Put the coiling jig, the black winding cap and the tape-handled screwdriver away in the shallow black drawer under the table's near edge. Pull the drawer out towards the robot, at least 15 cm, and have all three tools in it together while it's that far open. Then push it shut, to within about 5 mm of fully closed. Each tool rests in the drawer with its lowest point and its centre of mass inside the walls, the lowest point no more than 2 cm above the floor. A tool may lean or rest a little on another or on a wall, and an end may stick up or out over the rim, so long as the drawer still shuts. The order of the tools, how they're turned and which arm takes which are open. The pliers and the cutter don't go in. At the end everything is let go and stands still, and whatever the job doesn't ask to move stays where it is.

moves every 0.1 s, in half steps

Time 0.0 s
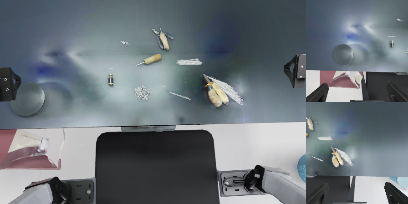C575 R592619307498587549600499507092 L413621298495589545600503505092

R479516515500498500495 L518518495500510506500
R458532529500496500495 L539534488501518512500
R443546543500496500500 L555546483501526516500
R462528538 L539520486507520514500
R467526544506504500494 L531514492513520517491
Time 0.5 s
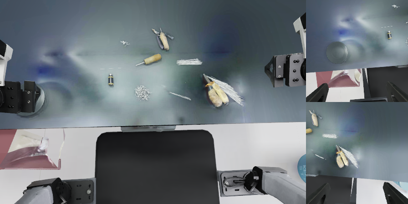C575 R584625310494589546599499513088 L421630295497591542600506494092

R461528550506504500494 L534522494513522519491
R447542555504500500500 L551538489509530521495
R459530544 L534520494509522517500
R463530546506504500494 L528518498511520517495
R459528550506504500494 L532522498511520519495
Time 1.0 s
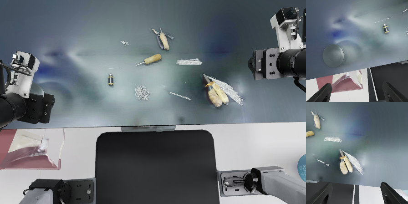C575 R575633317494589546599499515078 L429637292496590544596515478081

R445540555506500500500 L549536489509528521500
R459532544 L532522494509520517500
R461532544504502500495 L528520496511516517494
R457530547506502500495 L532524498513518517494
R443540555 L549536491511524519500
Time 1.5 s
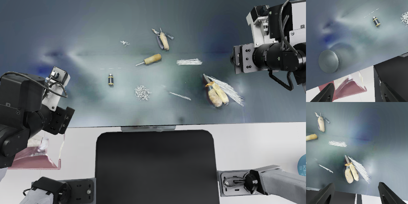C575 R565640324492589545598499519072 L439646289495589545588526460074

R457534543 L530524494509514513500
R459534544504502500494 L528520498511512513495
R457532547506500500494 L532524498513514513495
R443542553 L549536491511522517500
R455532541 L532522496509514511500
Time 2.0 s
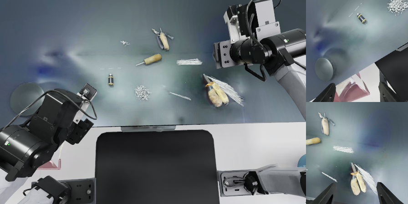C575 R555649331491589544598499522067 L449654286494588547577534445070

R455530543504500500494 L530520498511512511495
R453528547506500500494 L534528498511512513495
R440536556506498500500 L549544491509520517500
R451520547508500502500 L532532496507512512500
R451510553510500505495 L532530500507510510495
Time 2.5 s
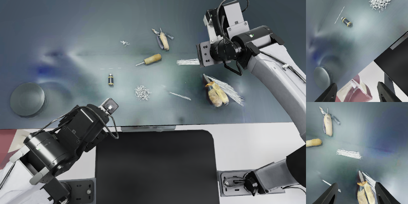C575 R546660337491591540597499525060 L457661283494587549565541436064

R448506559512500505495 L536530500509514511495
R436518566512498503500 L551544493509522515500
R449516551508500502500 L534532496507514512500
R449518549508500502494 L534530498509514513494
R447514555510500503494 L540532498509514513494
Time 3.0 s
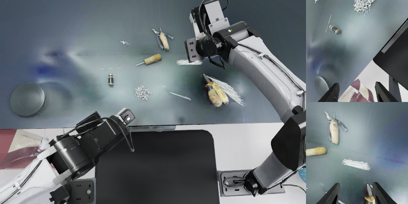C575 R538666343490591540596499527054 L464668281494586551553546429058

R434520564510498503500 L551546491507522516500
R447518549508498502500 L534534496507514512500
R447522547506498502494 L534532498509514511495
R447522549506500502494 L538532496509518513495
R434526562508498504500 L551546491507524518500
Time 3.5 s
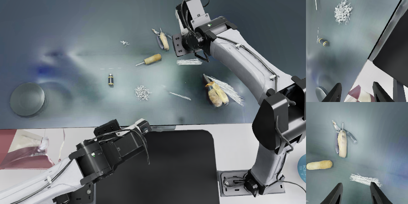C575 R527673352488590541595499531046 L475677278495585553537551422051

R447522545506498502500 L534534494507518514500
R447526541504498502495 L534532496507520514495
R445524545504498502495 L538532494509522515495
R439526550506498502500 L543542491507526518500
R450530535 L537534492507522516500
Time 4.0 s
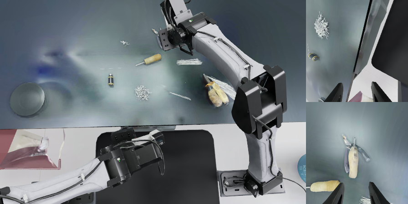C575 R517680361485589543594499534042 L483686275495584553521553418046

R471520518 L532524498507520512495
R487504509 L530516500507518510495
R496494508 L530516500507518510500
R498494506 L528512500507516510500
R498494506 L528506502507514508500
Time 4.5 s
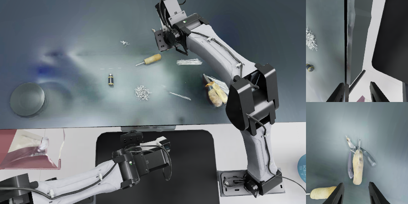C575 R514682361485589542594499534042 L487692273495584554511554417042

R498494506 L526502504508512506500
R498498506 L526500506508510506500
R500504500 L524500503508510506500
R500510496 L524500503508510506500
R502510494 L520498503508510506500
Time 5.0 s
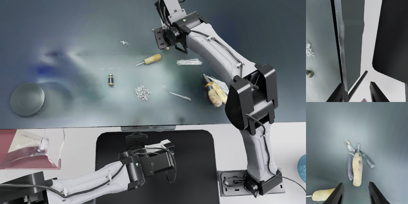C575 R514681363486589544594499533042 L491694273495584555505555416042

R500506496 L516494505508508504500
L512492507508506504500
L508490506506504502500
L508492506506504504500
L506492504506504504500
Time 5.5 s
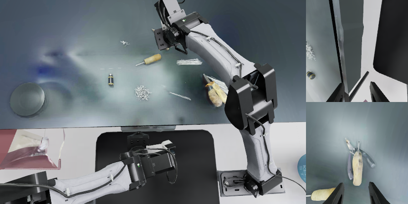C575 R514681362486589543594499533042 L492694273496583556503556417042

L506492504506502504500
L500496502
L496498502
L494500500
L496500500
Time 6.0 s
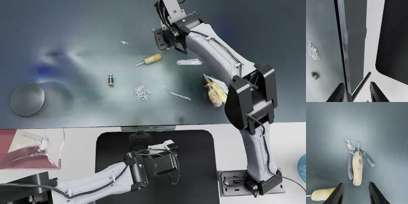C575 R514681362486589543594499533042 L493693274496581558502558419042

L496502498
L496502498
L496502498
L496500498
hold
hold
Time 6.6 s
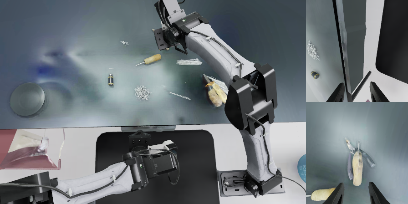C575 R514681362486589543594499533042 L493694273495581558501558418042

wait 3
R498518506 L501512512
R498534508500502500500 L501524520
R497540510 L501528524
R495538516 L503526524
R495532518 L501522522
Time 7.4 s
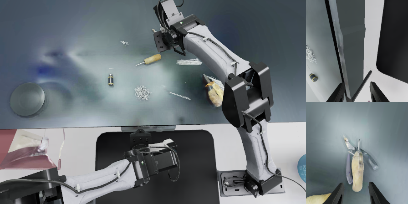C575 R514687363487590541594499533042 L493696275494581558499558418042

R495526520 L499522518
R495520520504502504500 L497522514
R495508520506502504500 L493520512
R495504522506502504500 L492518507
R493502524508502504500 L490516505
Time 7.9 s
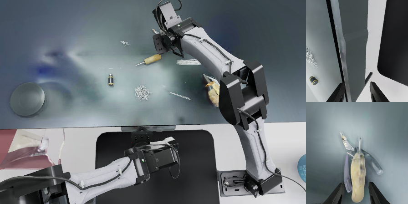C575 R514692363488591540594498533042 L494697277496581558500558419042

R492504526508502504500 L490516505
R495504522506502504500 L488516505
R497500520506502504500 L488516505
R497494518506502504500 L490514501
R499492516506502504500 L498508500
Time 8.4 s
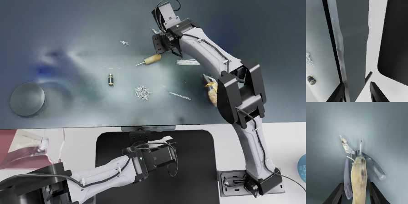C575 R513694364488591540594498533042 L492699278495581558500558419042

R499492516506502504500 L502504498
R499492516506502504500
R497494514504502504500
R497494510
R498498504
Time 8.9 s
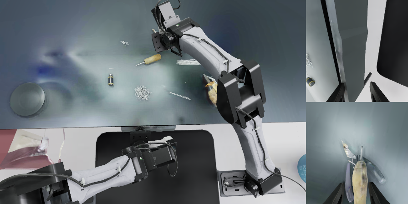C575 R512693366486589543595499533042 L493699277496582558501558418042

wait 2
R502502498
R502502496
R502502496
R502502496
R502504498
R502504496
R502502498
R502502498
R502502498
R502502498
R502502498
R502502498
R502502498
R502502498
R502502498
R502502498500500498460 L487518481488500505500
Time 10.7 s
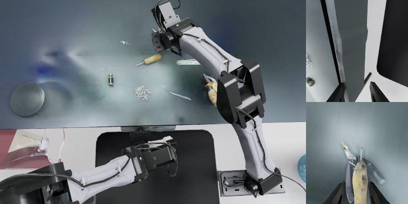C575 R512692366486589543595500532031 L493700277496582558501558418042

R502502498500500498460 L474538464477502511500
R504502496500500498480 L459552443465504516500
R504502496498500498480 L445568422453506521500
R504502496498500498480 L445568422453506521500
R504502496 L445570410451506521500
R504502496 L446572400447508521500
R504502494 L449570387447508521500
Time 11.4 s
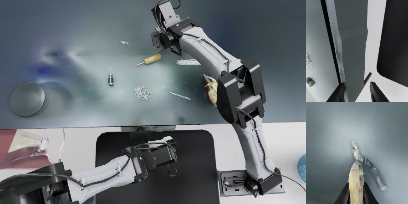C575 R512692366485589543595500532021 L493700277496582558501558418042

R504502496 L448570375445508521500
R504502496 L447570377445506523500
R504502496 L447570385445506523500
R504502496 L454566365447504521500
R502502496 L454568369447504521500
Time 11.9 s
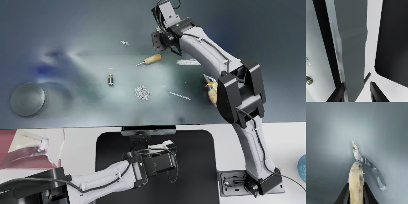C575 R512692366485589543595500532020 L493700273496582558500558418042

R502502496 L454566375447504521500
R504502496 L460564365449502517500
R502502496 L460564373449502517500
L457566379449504517500
L464562368449502515500
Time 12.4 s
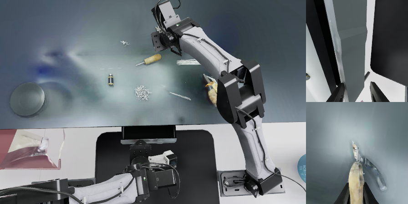C575 R512692366485589543595500532020 L493700266496581558500558419042

L473560350449500511500
L471560356449500513500
L472560376449498513500
L480558373449494509500
L487558353451494507500
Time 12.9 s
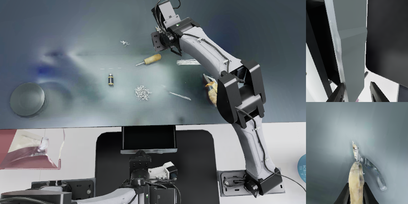C575 R512692366485589543595500532020 L493699256497581558500558419042

L487558361451496509500
L488558375451494507500
L492556373452490505500
L499556354452490503500
L499556360452492503500
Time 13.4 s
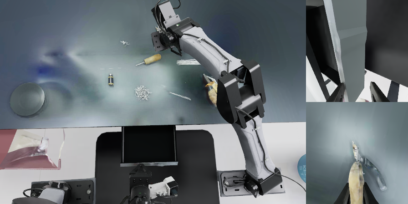C575 R512692366485589543595500532020 L494700244497581559499559419042

L500556372450492503500
L506556366450490499500
L511556346450488499500
L509556354450490499500
L512556363448490497500
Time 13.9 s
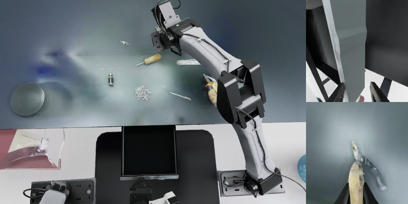C575 R512692366485589543595500532020 L494699235497580560498560420042

L514556375448488495500
L516558373448488495500
L516558377450490495500
L515558385448490495500
L514556401450490497500
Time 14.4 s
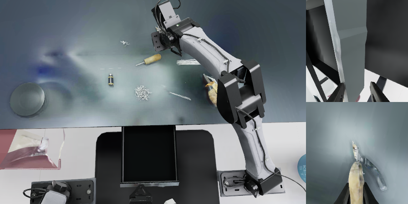C575 R512692366485589543595500532020 L494699229497580559500559420042

L512556411452490497500
L506542436466490500500
L502530462478490501500
L501512476488494501500
L503496490498496500500
L505468488
L505438486
L503410486
L503414490
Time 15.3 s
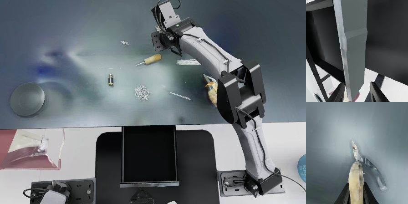C575 R512692366485589543595500532020 L496694228497582557501557418042

L485416515498490496500
L466424538498482498500
L461428548498478498500
L452446561496472498500
L444468569494470498500
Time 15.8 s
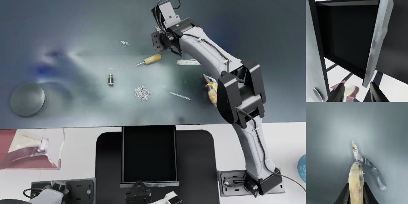C575 R512692366485589544595500532020 L493683235495585553514553417042

L442484569492470500500
R502478500 L446486567490470495500
R500454498 L454486563491472491500
R500440500 L460488558491476491500
R489432475502488502490 L466488560491476487500
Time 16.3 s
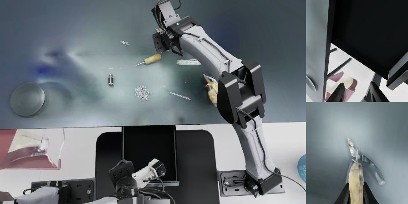C575 R514692363490592539595497532020 L481682250484588546536548420042

R477424458507476508490 L468490560491476485500
R467420450511470511490 L470490558493478484500
R451420447517462517490 L470490558495478484495
R433426448519458521490 L472492558495480482495
R425430451520456525490 L472492560497480482500
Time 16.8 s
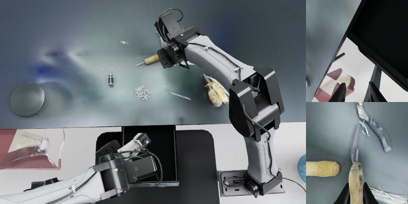C575 R519691347493595530590493544020 L472682262481591538554542427037

R418428459524454530490 L470492562497480482500
R418432457522452531490 L474490563499480480500
R418430459522454533490 L474490563499480480500
R414426459524454536490 L474490565501480480500
R413426457524454536490 L474490567501480480500
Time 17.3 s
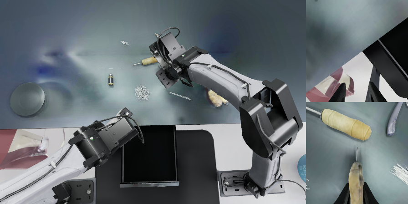C575 R516691328485596525576495565020 L461683276481593530574534442037

R413428457522454535490 L476488567503480478500
R411430454520452535490 L478488569505480478500
R413434453520452535490 L479486573507480478500
R415436451518454535490 L481484575507480478500
R415436447516454535490 L483484581507480478500
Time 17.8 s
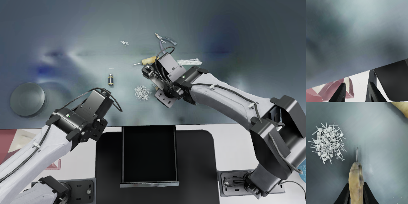C575 R512691311477596519558498582020 L450684286483595524587526458037

R413436445516454537490 L485480587509480477500
R415438445514454537490 L484478589509480477500
R415440441514454537490 L484478591511478479500
R414440439512454537490 L482480591511478479500
R414440437512454537490 L480480591511478479500
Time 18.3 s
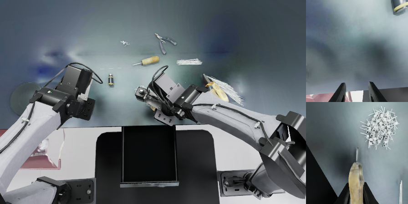C575 R509691296472595512539500592020 L442684298486597521595519475037

R414440435510454537490 L476480591511476479500
R416442433510454537490 L476478593511476481500
R418444437508458537490 L481480589511478481500
R420444457508466537490 L492480572511484485500
R422444467506472536490 L494482562511486487500
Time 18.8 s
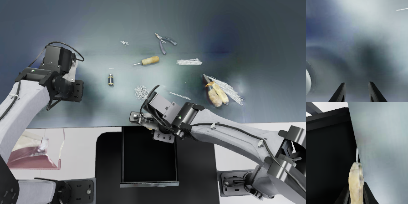C575 R505691280469595504515501599020 L434683310491598519599510493037

R424444471506474536490 L497482556511486487500
R426444469506474536490 L492482558511484487500
R426444471506476536490 L493482554509484489500
R427442477504480536490 L497482548509486491500
R429444484504482536490 L501482542509488491500
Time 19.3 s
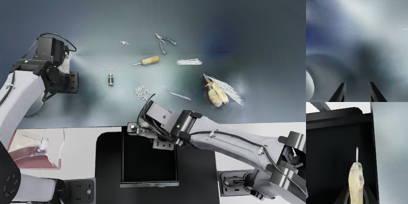C575 R504691274469595501506501600020 L431683316494598520600506500037

R429444486504482536490 L502484536507490490500
R431446484504482534490 L500484534506490492500
R429444484502482534490 L500486534506490492500
R431444484502484534490 L500486532506492492500
R432444490502486534490 L502486526506494494500
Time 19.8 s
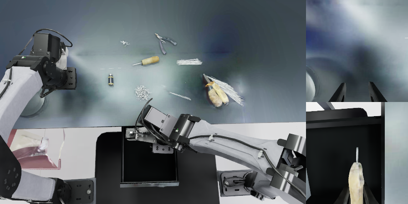C575 R503690271469595499500501600020 L429683319495598520600504505037

R434444494502488534490 L505484524506494494500
R436446498502490534490 L509484523506496494500
R436446498502490534490 L509484523506496494500
R436446498502490534490 L509486521506496496500
R436446498502490534490 L507486520506496496500
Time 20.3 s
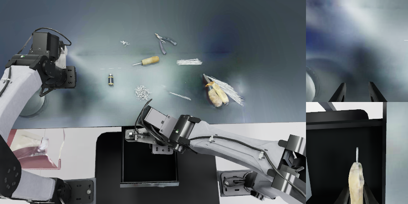C575 R501689270466594499499501600020 L429683320496598521600503507037

R440450500502492532490 L507488516504498496500
R450460503500494526490 L505492510
R462472506501496518490 L504498504
R472480506501498512490
R479484509502500508490
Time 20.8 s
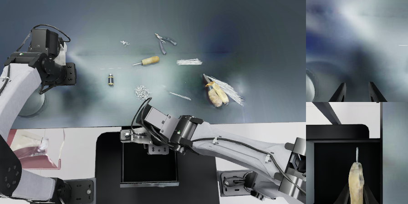C575 R495684270456590497495501600020 L430681322497597523600501507037

R490492507
R498498504
R502502502
R504504502
R504504502
R504504502
R504504502
R504502502
R502504500
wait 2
R504502500
R502502500
R502502500
R502530500 L530500502
R504558502 L560500502
R504580500 L582500503
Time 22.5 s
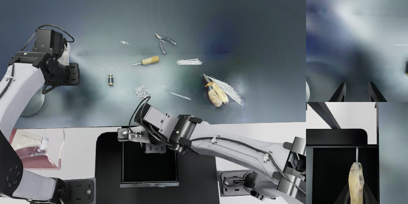C575 R493685271453588498495500600020 L435682322498597523600500506037

R510604497 L594498506
R512606495 L584496505502494502500
R506594498 L570496506502490504500
R504568498 L544496505502490506500
R502548500 L534496504502490506500
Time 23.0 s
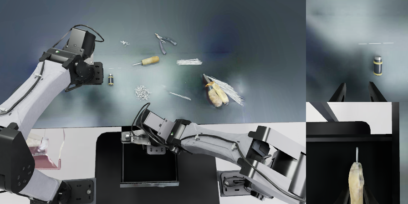C575 R494700270455589497495501600020 L452682323501597523600498504037

R504534498 L528498502502490506500
R508534496 L530498502502492506500
R514536493 L530498502502494506500
R519538489 L522498503502494506500
R521536489 L516496503502494506500
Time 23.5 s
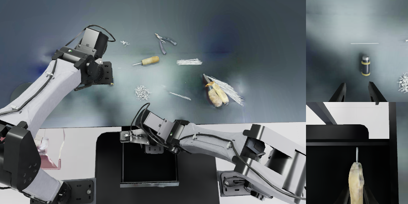C575 R492701271452588498495499600020 L459682323500597522600498505037

R521536489 L512496503502494506500
R521536489498500494490 L512496503504494506500
R523536487498500494490 L512498501504496506500
R523536489498500494490 L512498501504496506500
R523534491498500494490 L506498502502496506500
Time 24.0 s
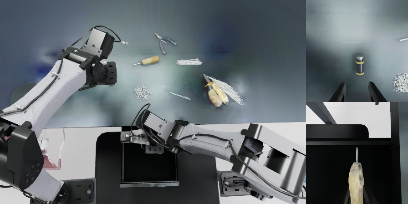C575 R492702271452588499495499600020 L462682323500597522600498506037

R521530491498500494490 L502498504502496506500
R523530489498500494490 L496498504504496506500
R523530489498500494490 L496498502504496506500
R523530489496500494490 L496498502504498506500
R518524493498500494490 L496498502502498506500
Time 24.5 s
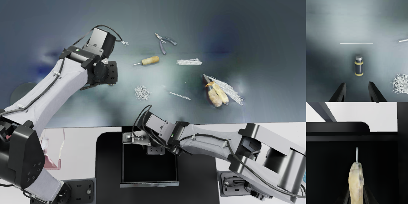C575 R494705270454589498495500600020 L462682324499597523600499507037

R510514497 L496498502502498506500
R502504498
hold
hold
hold
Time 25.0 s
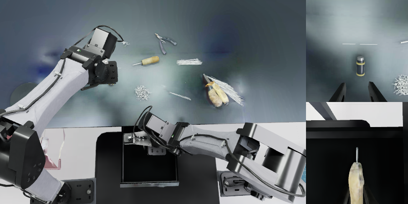C575 R494706270454589498495500600020 L462681324497597523600501508037

hold
hold
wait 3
R502502500498500498515 L506522496
R502502500498500498515 L512546493
R502474500498500498513 L512566495
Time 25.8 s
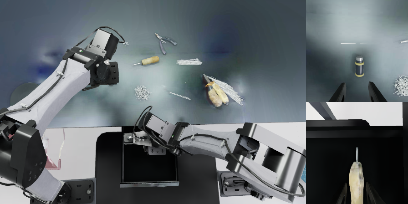C575 R495706270454589498495500600033 L463684323497597522600502508037

R500446498 L508576498
R500416500 L502562508
R492384505 L499542514506498498500
R487370509504500506500 L499530514508498496500
R494404504 L497522510506498498500
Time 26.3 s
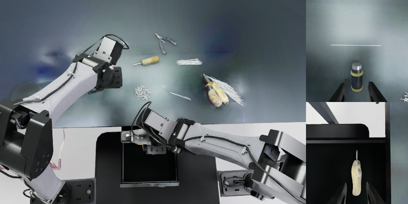C575 R494693271454589498495500600034 L464692324496598522600502507037

R511430525500512500500 L496520504
R519442547498522496500 L496516502
R518440559498526498500 L494514502
R513438579502534502500 L494512502
R515448583502538504500 L494512500
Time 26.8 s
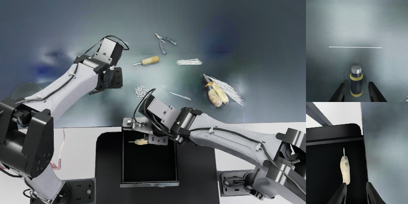C575 R497688279456590503507500600034 L464694324497597523600502508037

R515458577500536504500 L496508500
R515462583502540504500 L496504500
R513466587502540504500
R511472581500538502500
R513480585498540502500
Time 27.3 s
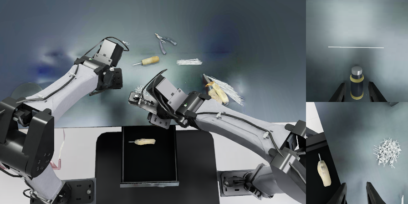C575 R500684295457589514529499596034 L464695324496597523600502508037

R517484587498542500500
R517486579498538500500
R517484585498540500500
R517482587500542502500
R515484581500540502500
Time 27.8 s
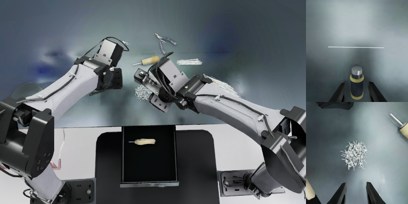C575 R504684310461589523550500587034 L464695324496597523600502508037

R519484583500542500500
R519482589500542500500
R517482583500540500500
R523484588498542500496
R525486588498544500500
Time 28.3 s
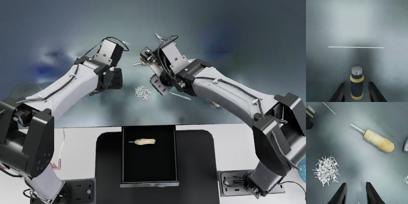C575 R506684326467589531568499574031 L464695324496597523600502508037

R523486580498540500500
R527486582498542500500
R527486578498542500500
R523486578498540500500
R521490553498530500500
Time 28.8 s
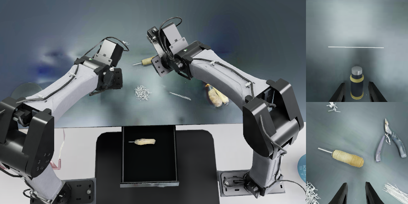C575 R509683341474589538582500557030 L464695324496597523600502508037

R519490543498528500500
R518490537498524498500
R516488541500524500500
R518488539500522500500
R518490533498520498500
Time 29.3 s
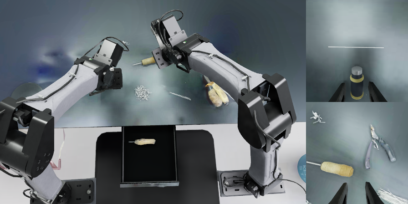C575 R511684347478589540587500549030 L464695324496597523600502508037

R516488531498518498500
R514490529500518498500
R514490525500516500500
R516490527500516500500
R515488523500514500500
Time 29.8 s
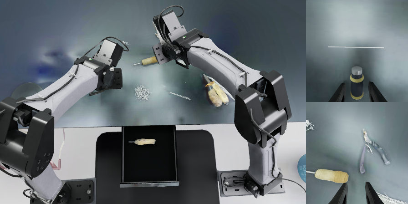C575 R512684351481589541590500543030 L464695324496597523600502508037

R513488519500512498500
R509490513500510498500
R507490510500508498500
R507490510500508500500
R507490510500508500500
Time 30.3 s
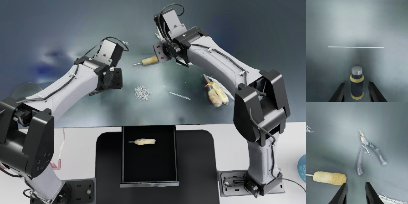C575 R513683352482589541591500541030 L464695324496597523600502508037

R505490508500506500500
R506494506
R506500502
R504502500
hold
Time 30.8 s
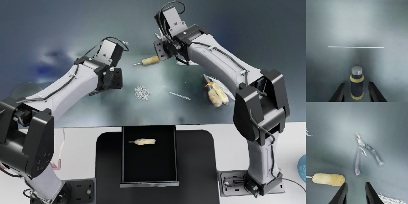C575 R514682353483589542592499539030 L464695324496597523600502508037

hold
hold
hold
R495522512 L502500502500500498464
R493542522 L502500502500500498464
R490556529 L502470500500502500484
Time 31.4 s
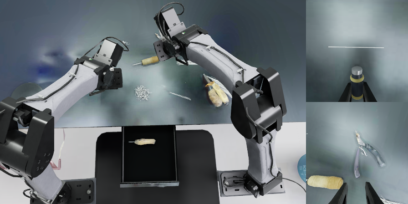C575 R514687354485591540592499538030 L464695324496597523600502508018

R488554535 L502442500500502500484
R484534537508498504500 L509422485500514498484
R480516537510498507500 L518404471504528496490
R480502529512498507500 L529418454506542494490
R487502519508498504500 L538446440504552496490
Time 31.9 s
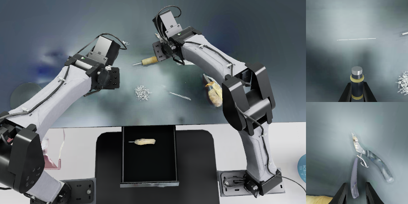C575 R513694357485591540593499537030 L463685321497597524600503502018

R489502511506496504500 L541482422498560498490
R491502509504496502500 L541500420496562498490
R492502507504496502500 L541496424498562496490
R492502507 L544486433502564492490
R494502506 L550482439505564490490
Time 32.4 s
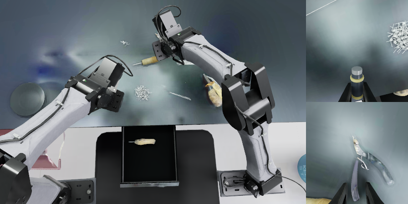C575 R512694359484590541593499537030 L468685303502598519594504466018

R494502504 L552484441505564490490
R496502502 L554488441505564490490
L554488439505564488490
R498504498 L552488439505564488490
L552486439505562486490
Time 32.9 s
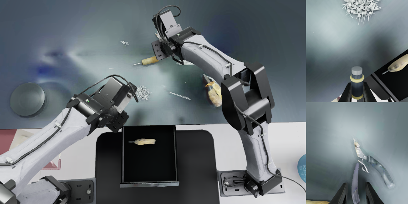C575 R512694359484589542592499538030 L473685289509598515576503435018

L552486437505562486490
L552488435505562486490
L552488435503562488490
L552488435503562488490
L550490433501562488490
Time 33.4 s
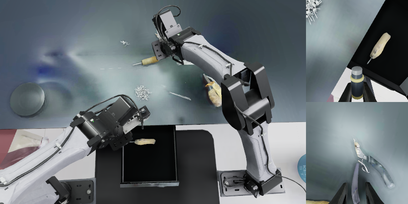C575 R512694359484589542592499538030 L480685276515598511549503413018

L547492427501562488490
L545494425499562488490
L545494425499562488490
L542518432499556490490
L540542440497548490490
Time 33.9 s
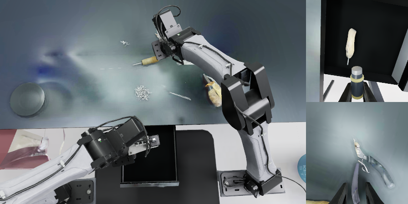C575 R512694359484589542592499538030 L485687263518598506519502402018

L535546456497538488490
L533554478499524488490
L533554492499516486490
L532554496499512486490
L534546498499510486490
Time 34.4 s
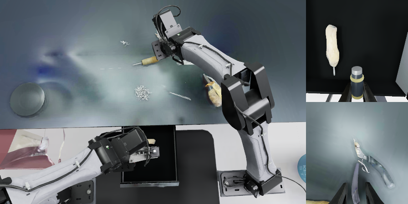C575 R512694359484589542592499538030 L484699258516599502508501400018

L536536498499510486490
L536524498499510484490
L532520496499510486490
L528518494499510488490
L526518494497508490490
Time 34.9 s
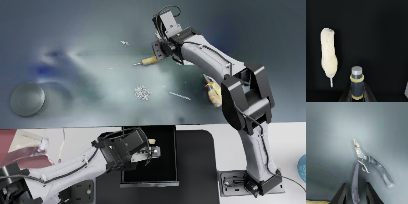C575 R512694359484589542592499539030 L486704259519598503507502400018

L523518491497508490490
L523518491497508490490
L521520491497508490490
L523514491496508492490
L523508491496508492490
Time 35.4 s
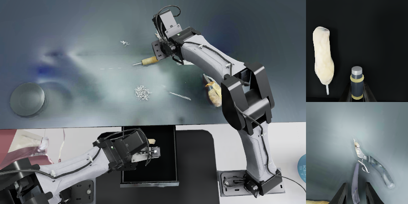C575 R512694359484589542592499539030 L486708259519598504507502400018

L523502491497508490490
L521502491496508492490
L519502491496508492490
L519502491494508494490
L517500491496508494490
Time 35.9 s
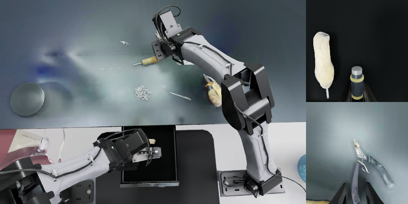C575 R512694359484589542592499539030 L487708259521598503506502400018

L512500493496506496490
L508500493496504496490
L506500496
L504500498
hold
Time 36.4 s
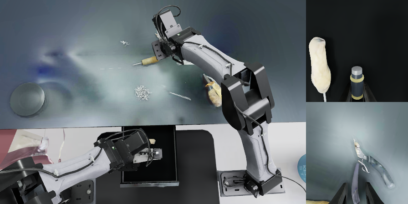C575 R512694359484589542592499539030 L489708258523597501504500400018

hold
hold
hold
R500502498500500500470 L500500502500500502515
R500500498500500500470 L500500502500500500515
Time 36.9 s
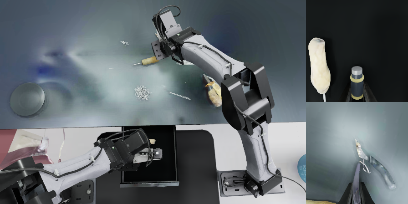C575 R511694359482589542592500539013 L489709257523597501503500400025

R504502498500502498488 L500500502502500500513
R504502498500502498488 L502496502
R504500498500502498488 L502496502
R504502498 L502496502
R502498502 L502470502
R500494504 L502442502
R495494510 L504414504
R491494515 L500400502
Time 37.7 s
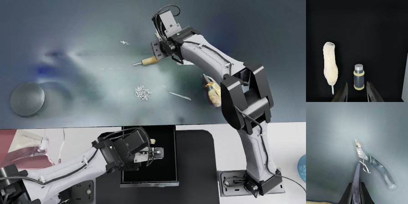C575 R511694360482589542592500539013 L491700259527596503503502400032

R489494519 L490402495
R489494517 L458418493495496510500
R489496515 L434428496493492512500
R489496513 L422440499493490512500
R494496508 L409456506493486510500
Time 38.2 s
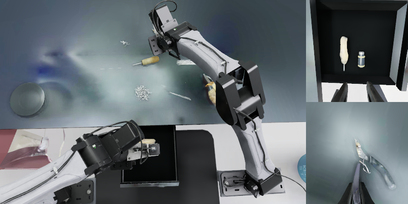C575 R509694364482589542592500539013 L487686260527596504506503400032

R498498502 L405470508496484508500
L399482508496484506500
L422496497494490508500
L420504491492492507500
L416504491490492507500
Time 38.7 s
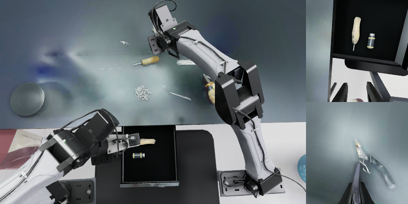C575 R508694364482589542592500539013 L472680265525597508518504402032

L400498500492486504500
R504498500500502498514 L398496498492488504500
R504498500500502498513 L400498492492490504500
R504498500500500500511 L405500488490492503500
R500478492 L407500488490492503500
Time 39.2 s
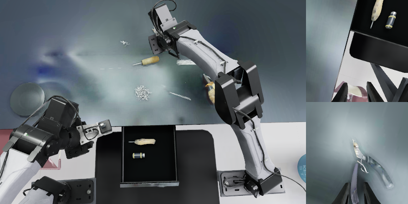C575 R509694365484589543593498538024 L452678271522597512533504406032

R501458488 L411500488490494501500
R501438482 L414494491492494500500
R502426474500482498500 L447494487492502498500
R500416466502466496500 L479492487494508498500
R494412466506452494505 L501494484494510496500
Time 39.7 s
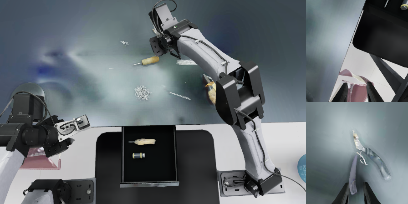C575 R511694362487591539591496541024 L438678272520597512540503408032

R488414469510444497505 L505494484494506496500
R480418473512438499505 L505494486494504496500
R478426475510436501500 L505494486494502496500
R476428474510434501500 L505494490
R476430474510432503500 L502496492
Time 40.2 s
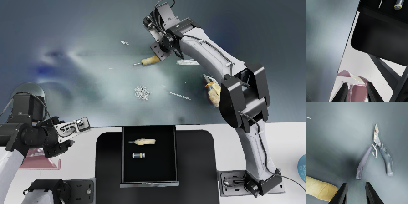C575 R510691356483593532571489569031 L439678270522597510536501407032

R474428472512432503500 L500498496
R474424474512432503500
R474424472512432503507
R474426474512432503507
R471422476512432505506
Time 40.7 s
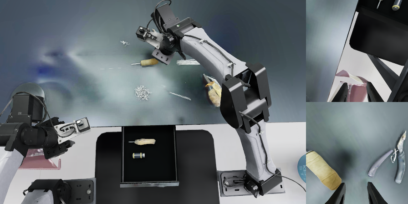C575 R509691351480595523542487590038 L439678270522597509536500407032

R469418478512432507500
R467416480514432507500
R467420480512432507500
R473428484509450509500
R473434484509452509500
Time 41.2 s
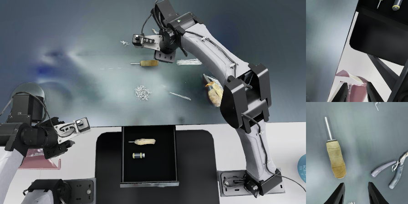C575 R508687349477596518512484598039 L439678270522597509537500407032

R475446478508450506500
R475448480505454508500
R471448480505452508506
R469454478506448506506
R471464476504454506500
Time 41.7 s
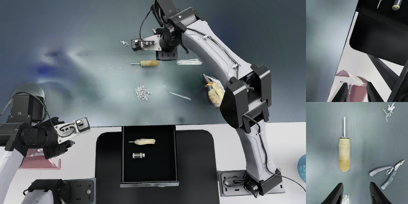C575 R507682347476596516487481597045 L439678270522597509537500407032

R473474478500466508500
R475480480497478510500
R477478487499484510500
R477476489499488512500
R477474491501488512500
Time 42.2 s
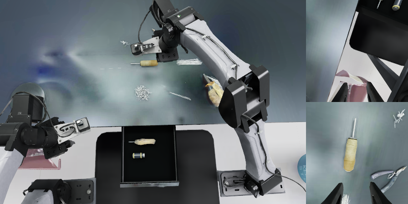C575 R507682345476596512478482596045 L439678270522597509537500407032

R476474493501492512500
R482476495501494510500
R488478499502498508500
R494480502
R500484504
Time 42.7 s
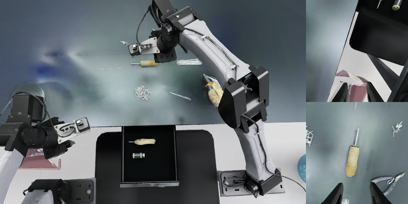C575 R504681344471595510475483595045 L439678270522597509537500407032

R502486504
R502486504
R502486504
R502488504
R502488504
R502488504
R502490502
R502496502
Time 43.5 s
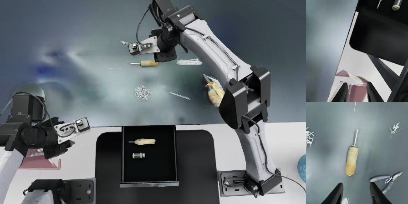C575 R504679344470595511476481595045 L439678270522597509537500407032

hold
R502504500
R500504500
R502504500
R502504500
R502504500
hold
R496510492500514498500
R491516485500528498500
R487530481500540498500
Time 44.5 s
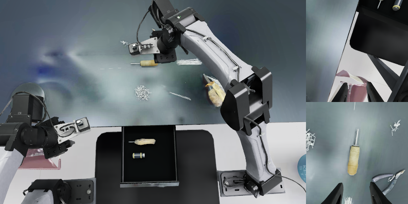C575 R504680342471595511482483597045 L439678270522597509537500407032

R479538485502546498500
R478544501504536498500
R483544513506524498500
R491542521506516498500
R497550518504510498500
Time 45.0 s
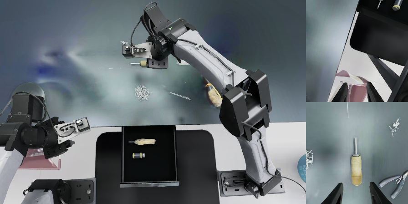C575 R500683341472595517496482598045 L439678270522597509537500407032

R501554512500508496500
R504560506498506494500
R502562506498504494500
R502568506498504492500
R502574504496504492500
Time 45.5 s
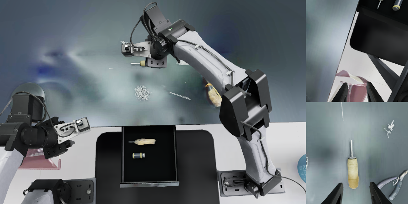C575 R498683343471594520499479598045 L439678270522597509537500407032

R504576504495504490500
R504576500495502490500
R506572498495502490500
R504562500496502492500
R504560500496502492500
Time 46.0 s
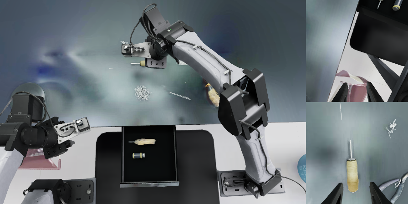C575 R498685343471594519499479598045 L439678270522597509537500407032

R506560498496502492500
R506562498495502492500
R506556496495502492500
R504540496496502494500
R502516498
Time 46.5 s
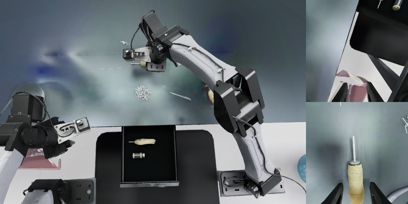C575 R499693343475595517499482598045 L439678270522597509537500407032

hold
R498496502
R498496502
R498496502502500500460
R498496502502500500460
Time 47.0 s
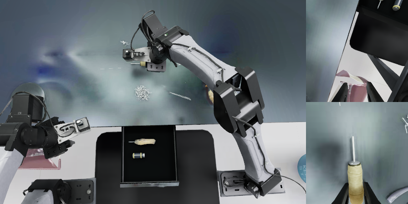C575 R499693343475595518499481598023 L439678270522597509537500407032

R498494500500500500476
R500494500500500500479
R500496500500500500479
R500496500500500500479
R500466500
R500438500
R502428472498498500490
R501428446
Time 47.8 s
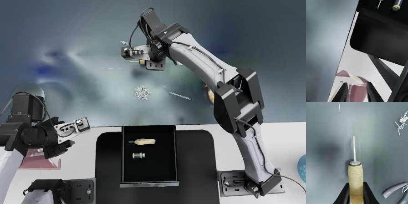C575 R499690342476595518499482598021 L439678270522597509537500407032

R505434424496498502490
R504436410496498502490
R501440414
R503454412500502506490
R502462442502502506490
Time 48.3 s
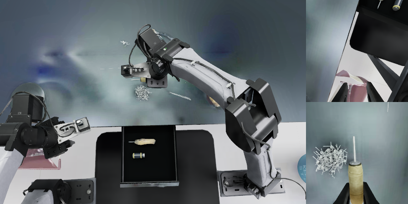C575 R501687323479597510496489599021 L439678270522597509537500407032

R497462450504502508490
R495460448505502510490
R499462426504502508490
R493458445505500508490
R489458447505502510490
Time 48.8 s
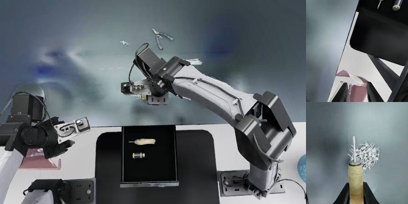C575 R501687310479598508495491600021 L439678270522597509537500407032

R493464445503504510490
R501470426502502508490
R497466446504502508490
R493464445503502510490
R493468443503504510490
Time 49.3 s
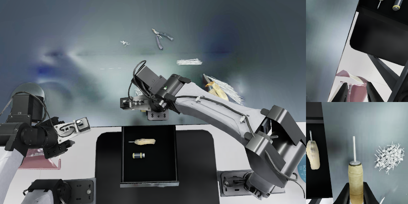C575 R501686296479598506496493600021 L439678270522597509537500407032

R501472426502502508490
R495470444502502508490
R495470444502502508490
R498472442502504508490
R503478424500504506490
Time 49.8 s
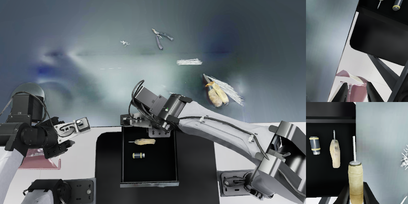C575 R502686281479598504495495600021 L439678270522597509537500407032

R498474442500502508490
R495474444501504510490
R500476440500504508490
R503478424500504508490
R498476442500502508490
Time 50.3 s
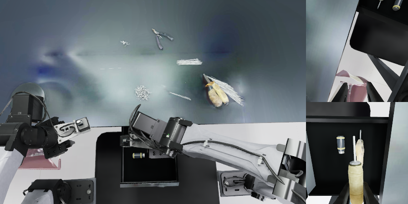C575 R502686266479598501493497600021 L439678270522597509537500407032

R498478442500504508490
R498480440500506508490
R503482424498506508490
R500480442498504508490
R499498454498506508490
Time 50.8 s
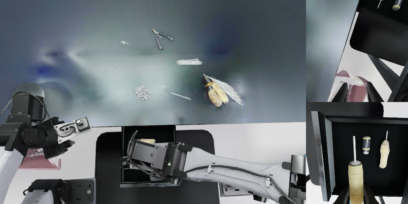C575 R503686252479598499492500600021 L439678270522597509537500407032

R497520458500506508490
R499534452500506508490
R494544466500502508490
R487546489499504510490
R484550505501504510490
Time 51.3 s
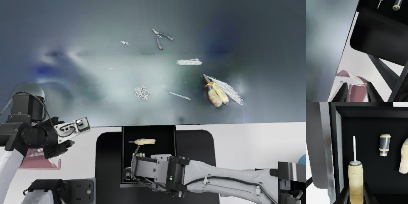C575 R504694244479598498493501600021 L439678270522597509537500407032

R486548507502504508490
R486536507502504508490
R486522507502502508490
R488518507502502506490
R492516507
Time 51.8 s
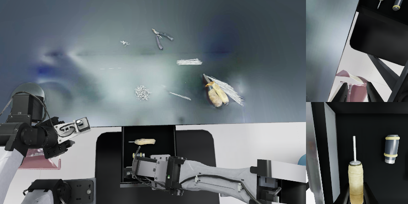C575 R503703245477597498494501600021 L439678270522597509537500407032

R494518506
R498520506
R498518504
R498518504
R498512504
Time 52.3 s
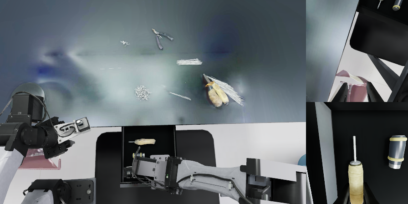C575 R503706245477597498494501600021 L439678270522597509537500407032

R498506506
R500502506
R500502506
R502502504
R502502504
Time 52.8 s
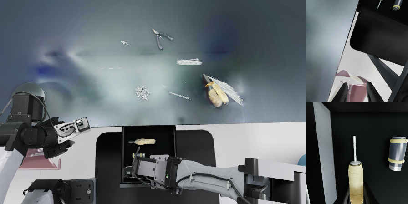C575 R502707245476597498494501600021 L439678270522597509537500407032

R502502504
R502500504
R502500504
hold
R502500504
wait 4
R502500500500500500515
R502500500500500500515
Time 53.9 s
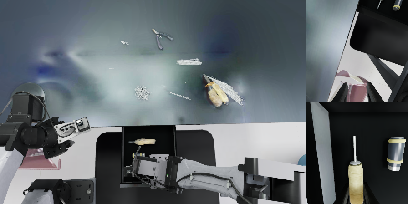C575 R503707245476597498495500600028 L439678270522597509537500407032

R502500500500500500513
hold
R496496498
R496496498
R496472498
R496448498
R496408494
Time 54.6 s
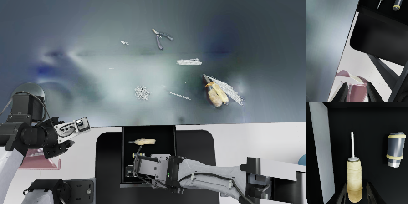C575 R504707245476597498495500600035 L439678270522597509537500407032

R491372487500498500500
R490388461501500490483
R502422432499500476483
R521464415500500466490
R533494414499504458487
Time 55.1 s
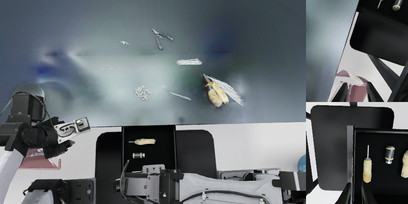C575 R499688235479598498491500600014 L439678270522597509537500407032

R533512420501508454488
R527516425503510458500
R523538449502508468496
R522560473503508478500
R519572491503508484500
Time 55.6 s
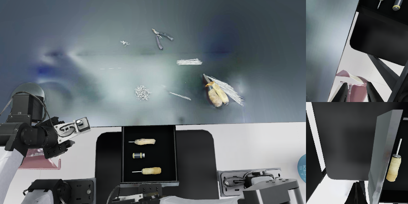C575 R501695224497600499492501600000 L439678270522597509537500407032

R513556511505506490500
R508536527504506494500
R503514552508506498500
R499508578512506499500
R506508566512504497500
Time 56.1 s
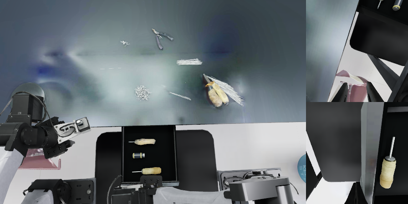C575 R501700230499600501498499600000 L439678270522597509537500407032

R506506568510500497500
R505504586512498497500
R503504610512502497500
R502504624512502497500
R500502624514500497500
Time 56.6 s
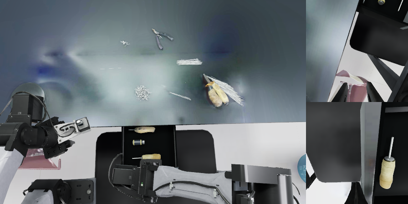C575 R501700244498600501499499600000 L439678270522597509537500407032

R499502610514498497500
R497502608512496497500
R497502612512496497500
R497500610512498497500
R495500614512498497500
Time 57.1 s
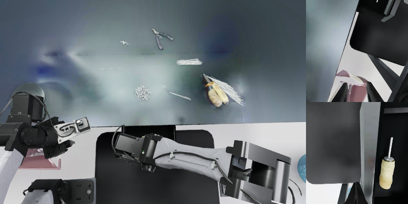C575 R500700261497600502499498600000 L439678270522597509537500407032

R495500614512498497500
R495500610512498497500
R498500602512498495500
R496500592512498495500
R497498582512498497500
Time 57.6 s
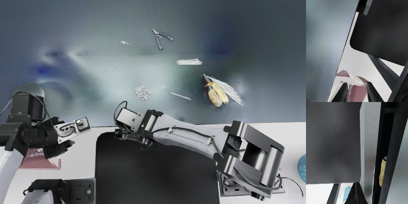C575 R500700274497600502498498600000 L439678270522597509537500407032

R495498578514500497500
R495496576518502499500
R493494578520504499500
R493494578522506501500
R491492584524508501500
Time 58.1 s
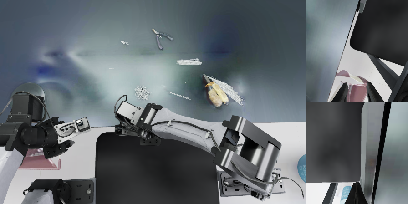C575 R500700278498600501496499600000 L439678270522597509537500407032

R491492582524508501500
R491492582526508502500
R491494582526508504500
R491494582526510504500
R495498556518506501500
R498502530510502499500
R504496502504500496500
R510488475498498494500
R514486463496498494500
R523462455496498494514
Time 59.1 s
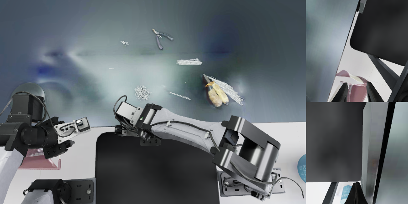C575 R500700277499600501496499600000 L439678270522597509537500407032

R533438448496498496512
R535426454496500498525
R537430460496502498516
R538446462496502494526
R544458461495502490518
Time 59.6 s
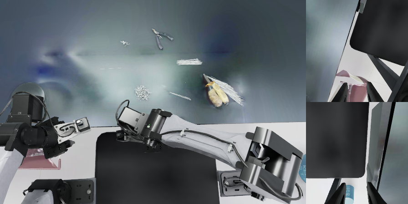C575 R503690272497600501495498600040 L439678270522597509537500407032

R538468464495500490509
R530476474495500492500
R523484479496502492500
R521488481496502494500
R519488481496500494500
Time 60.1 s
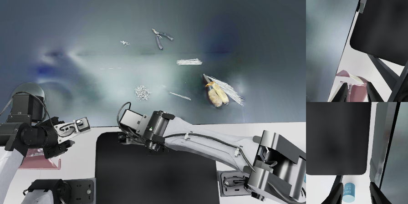C575 R505688270499600501495499600044 L439678270522597509537500407032

R517488483496500494500
R513488485
R509490491
R504494496
hold
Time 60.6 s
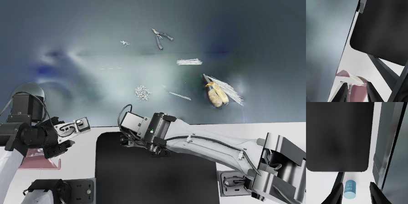C575 R507687268501600499495501600044 L439678270522597509537500407032

hold
hold
hold
R496500502
hold
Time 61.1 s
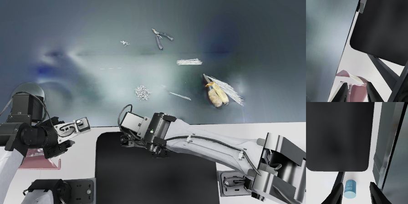C575 R507687268502600499495501600044 L439678270522597509537500407032

hold
hold
hold
hold
hold
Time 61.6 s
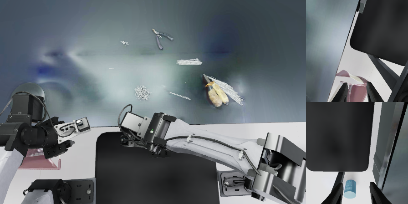C575 R507687268502600499495501600044 L439678270522597509537500407032

hold
hold
hold
hold
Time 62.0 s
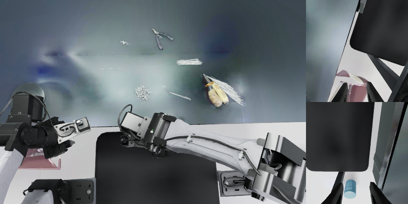C575 R507687268502600499495501600044 L439678270522597509537500407032

hold
hold
hold
hold
hold
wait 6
done
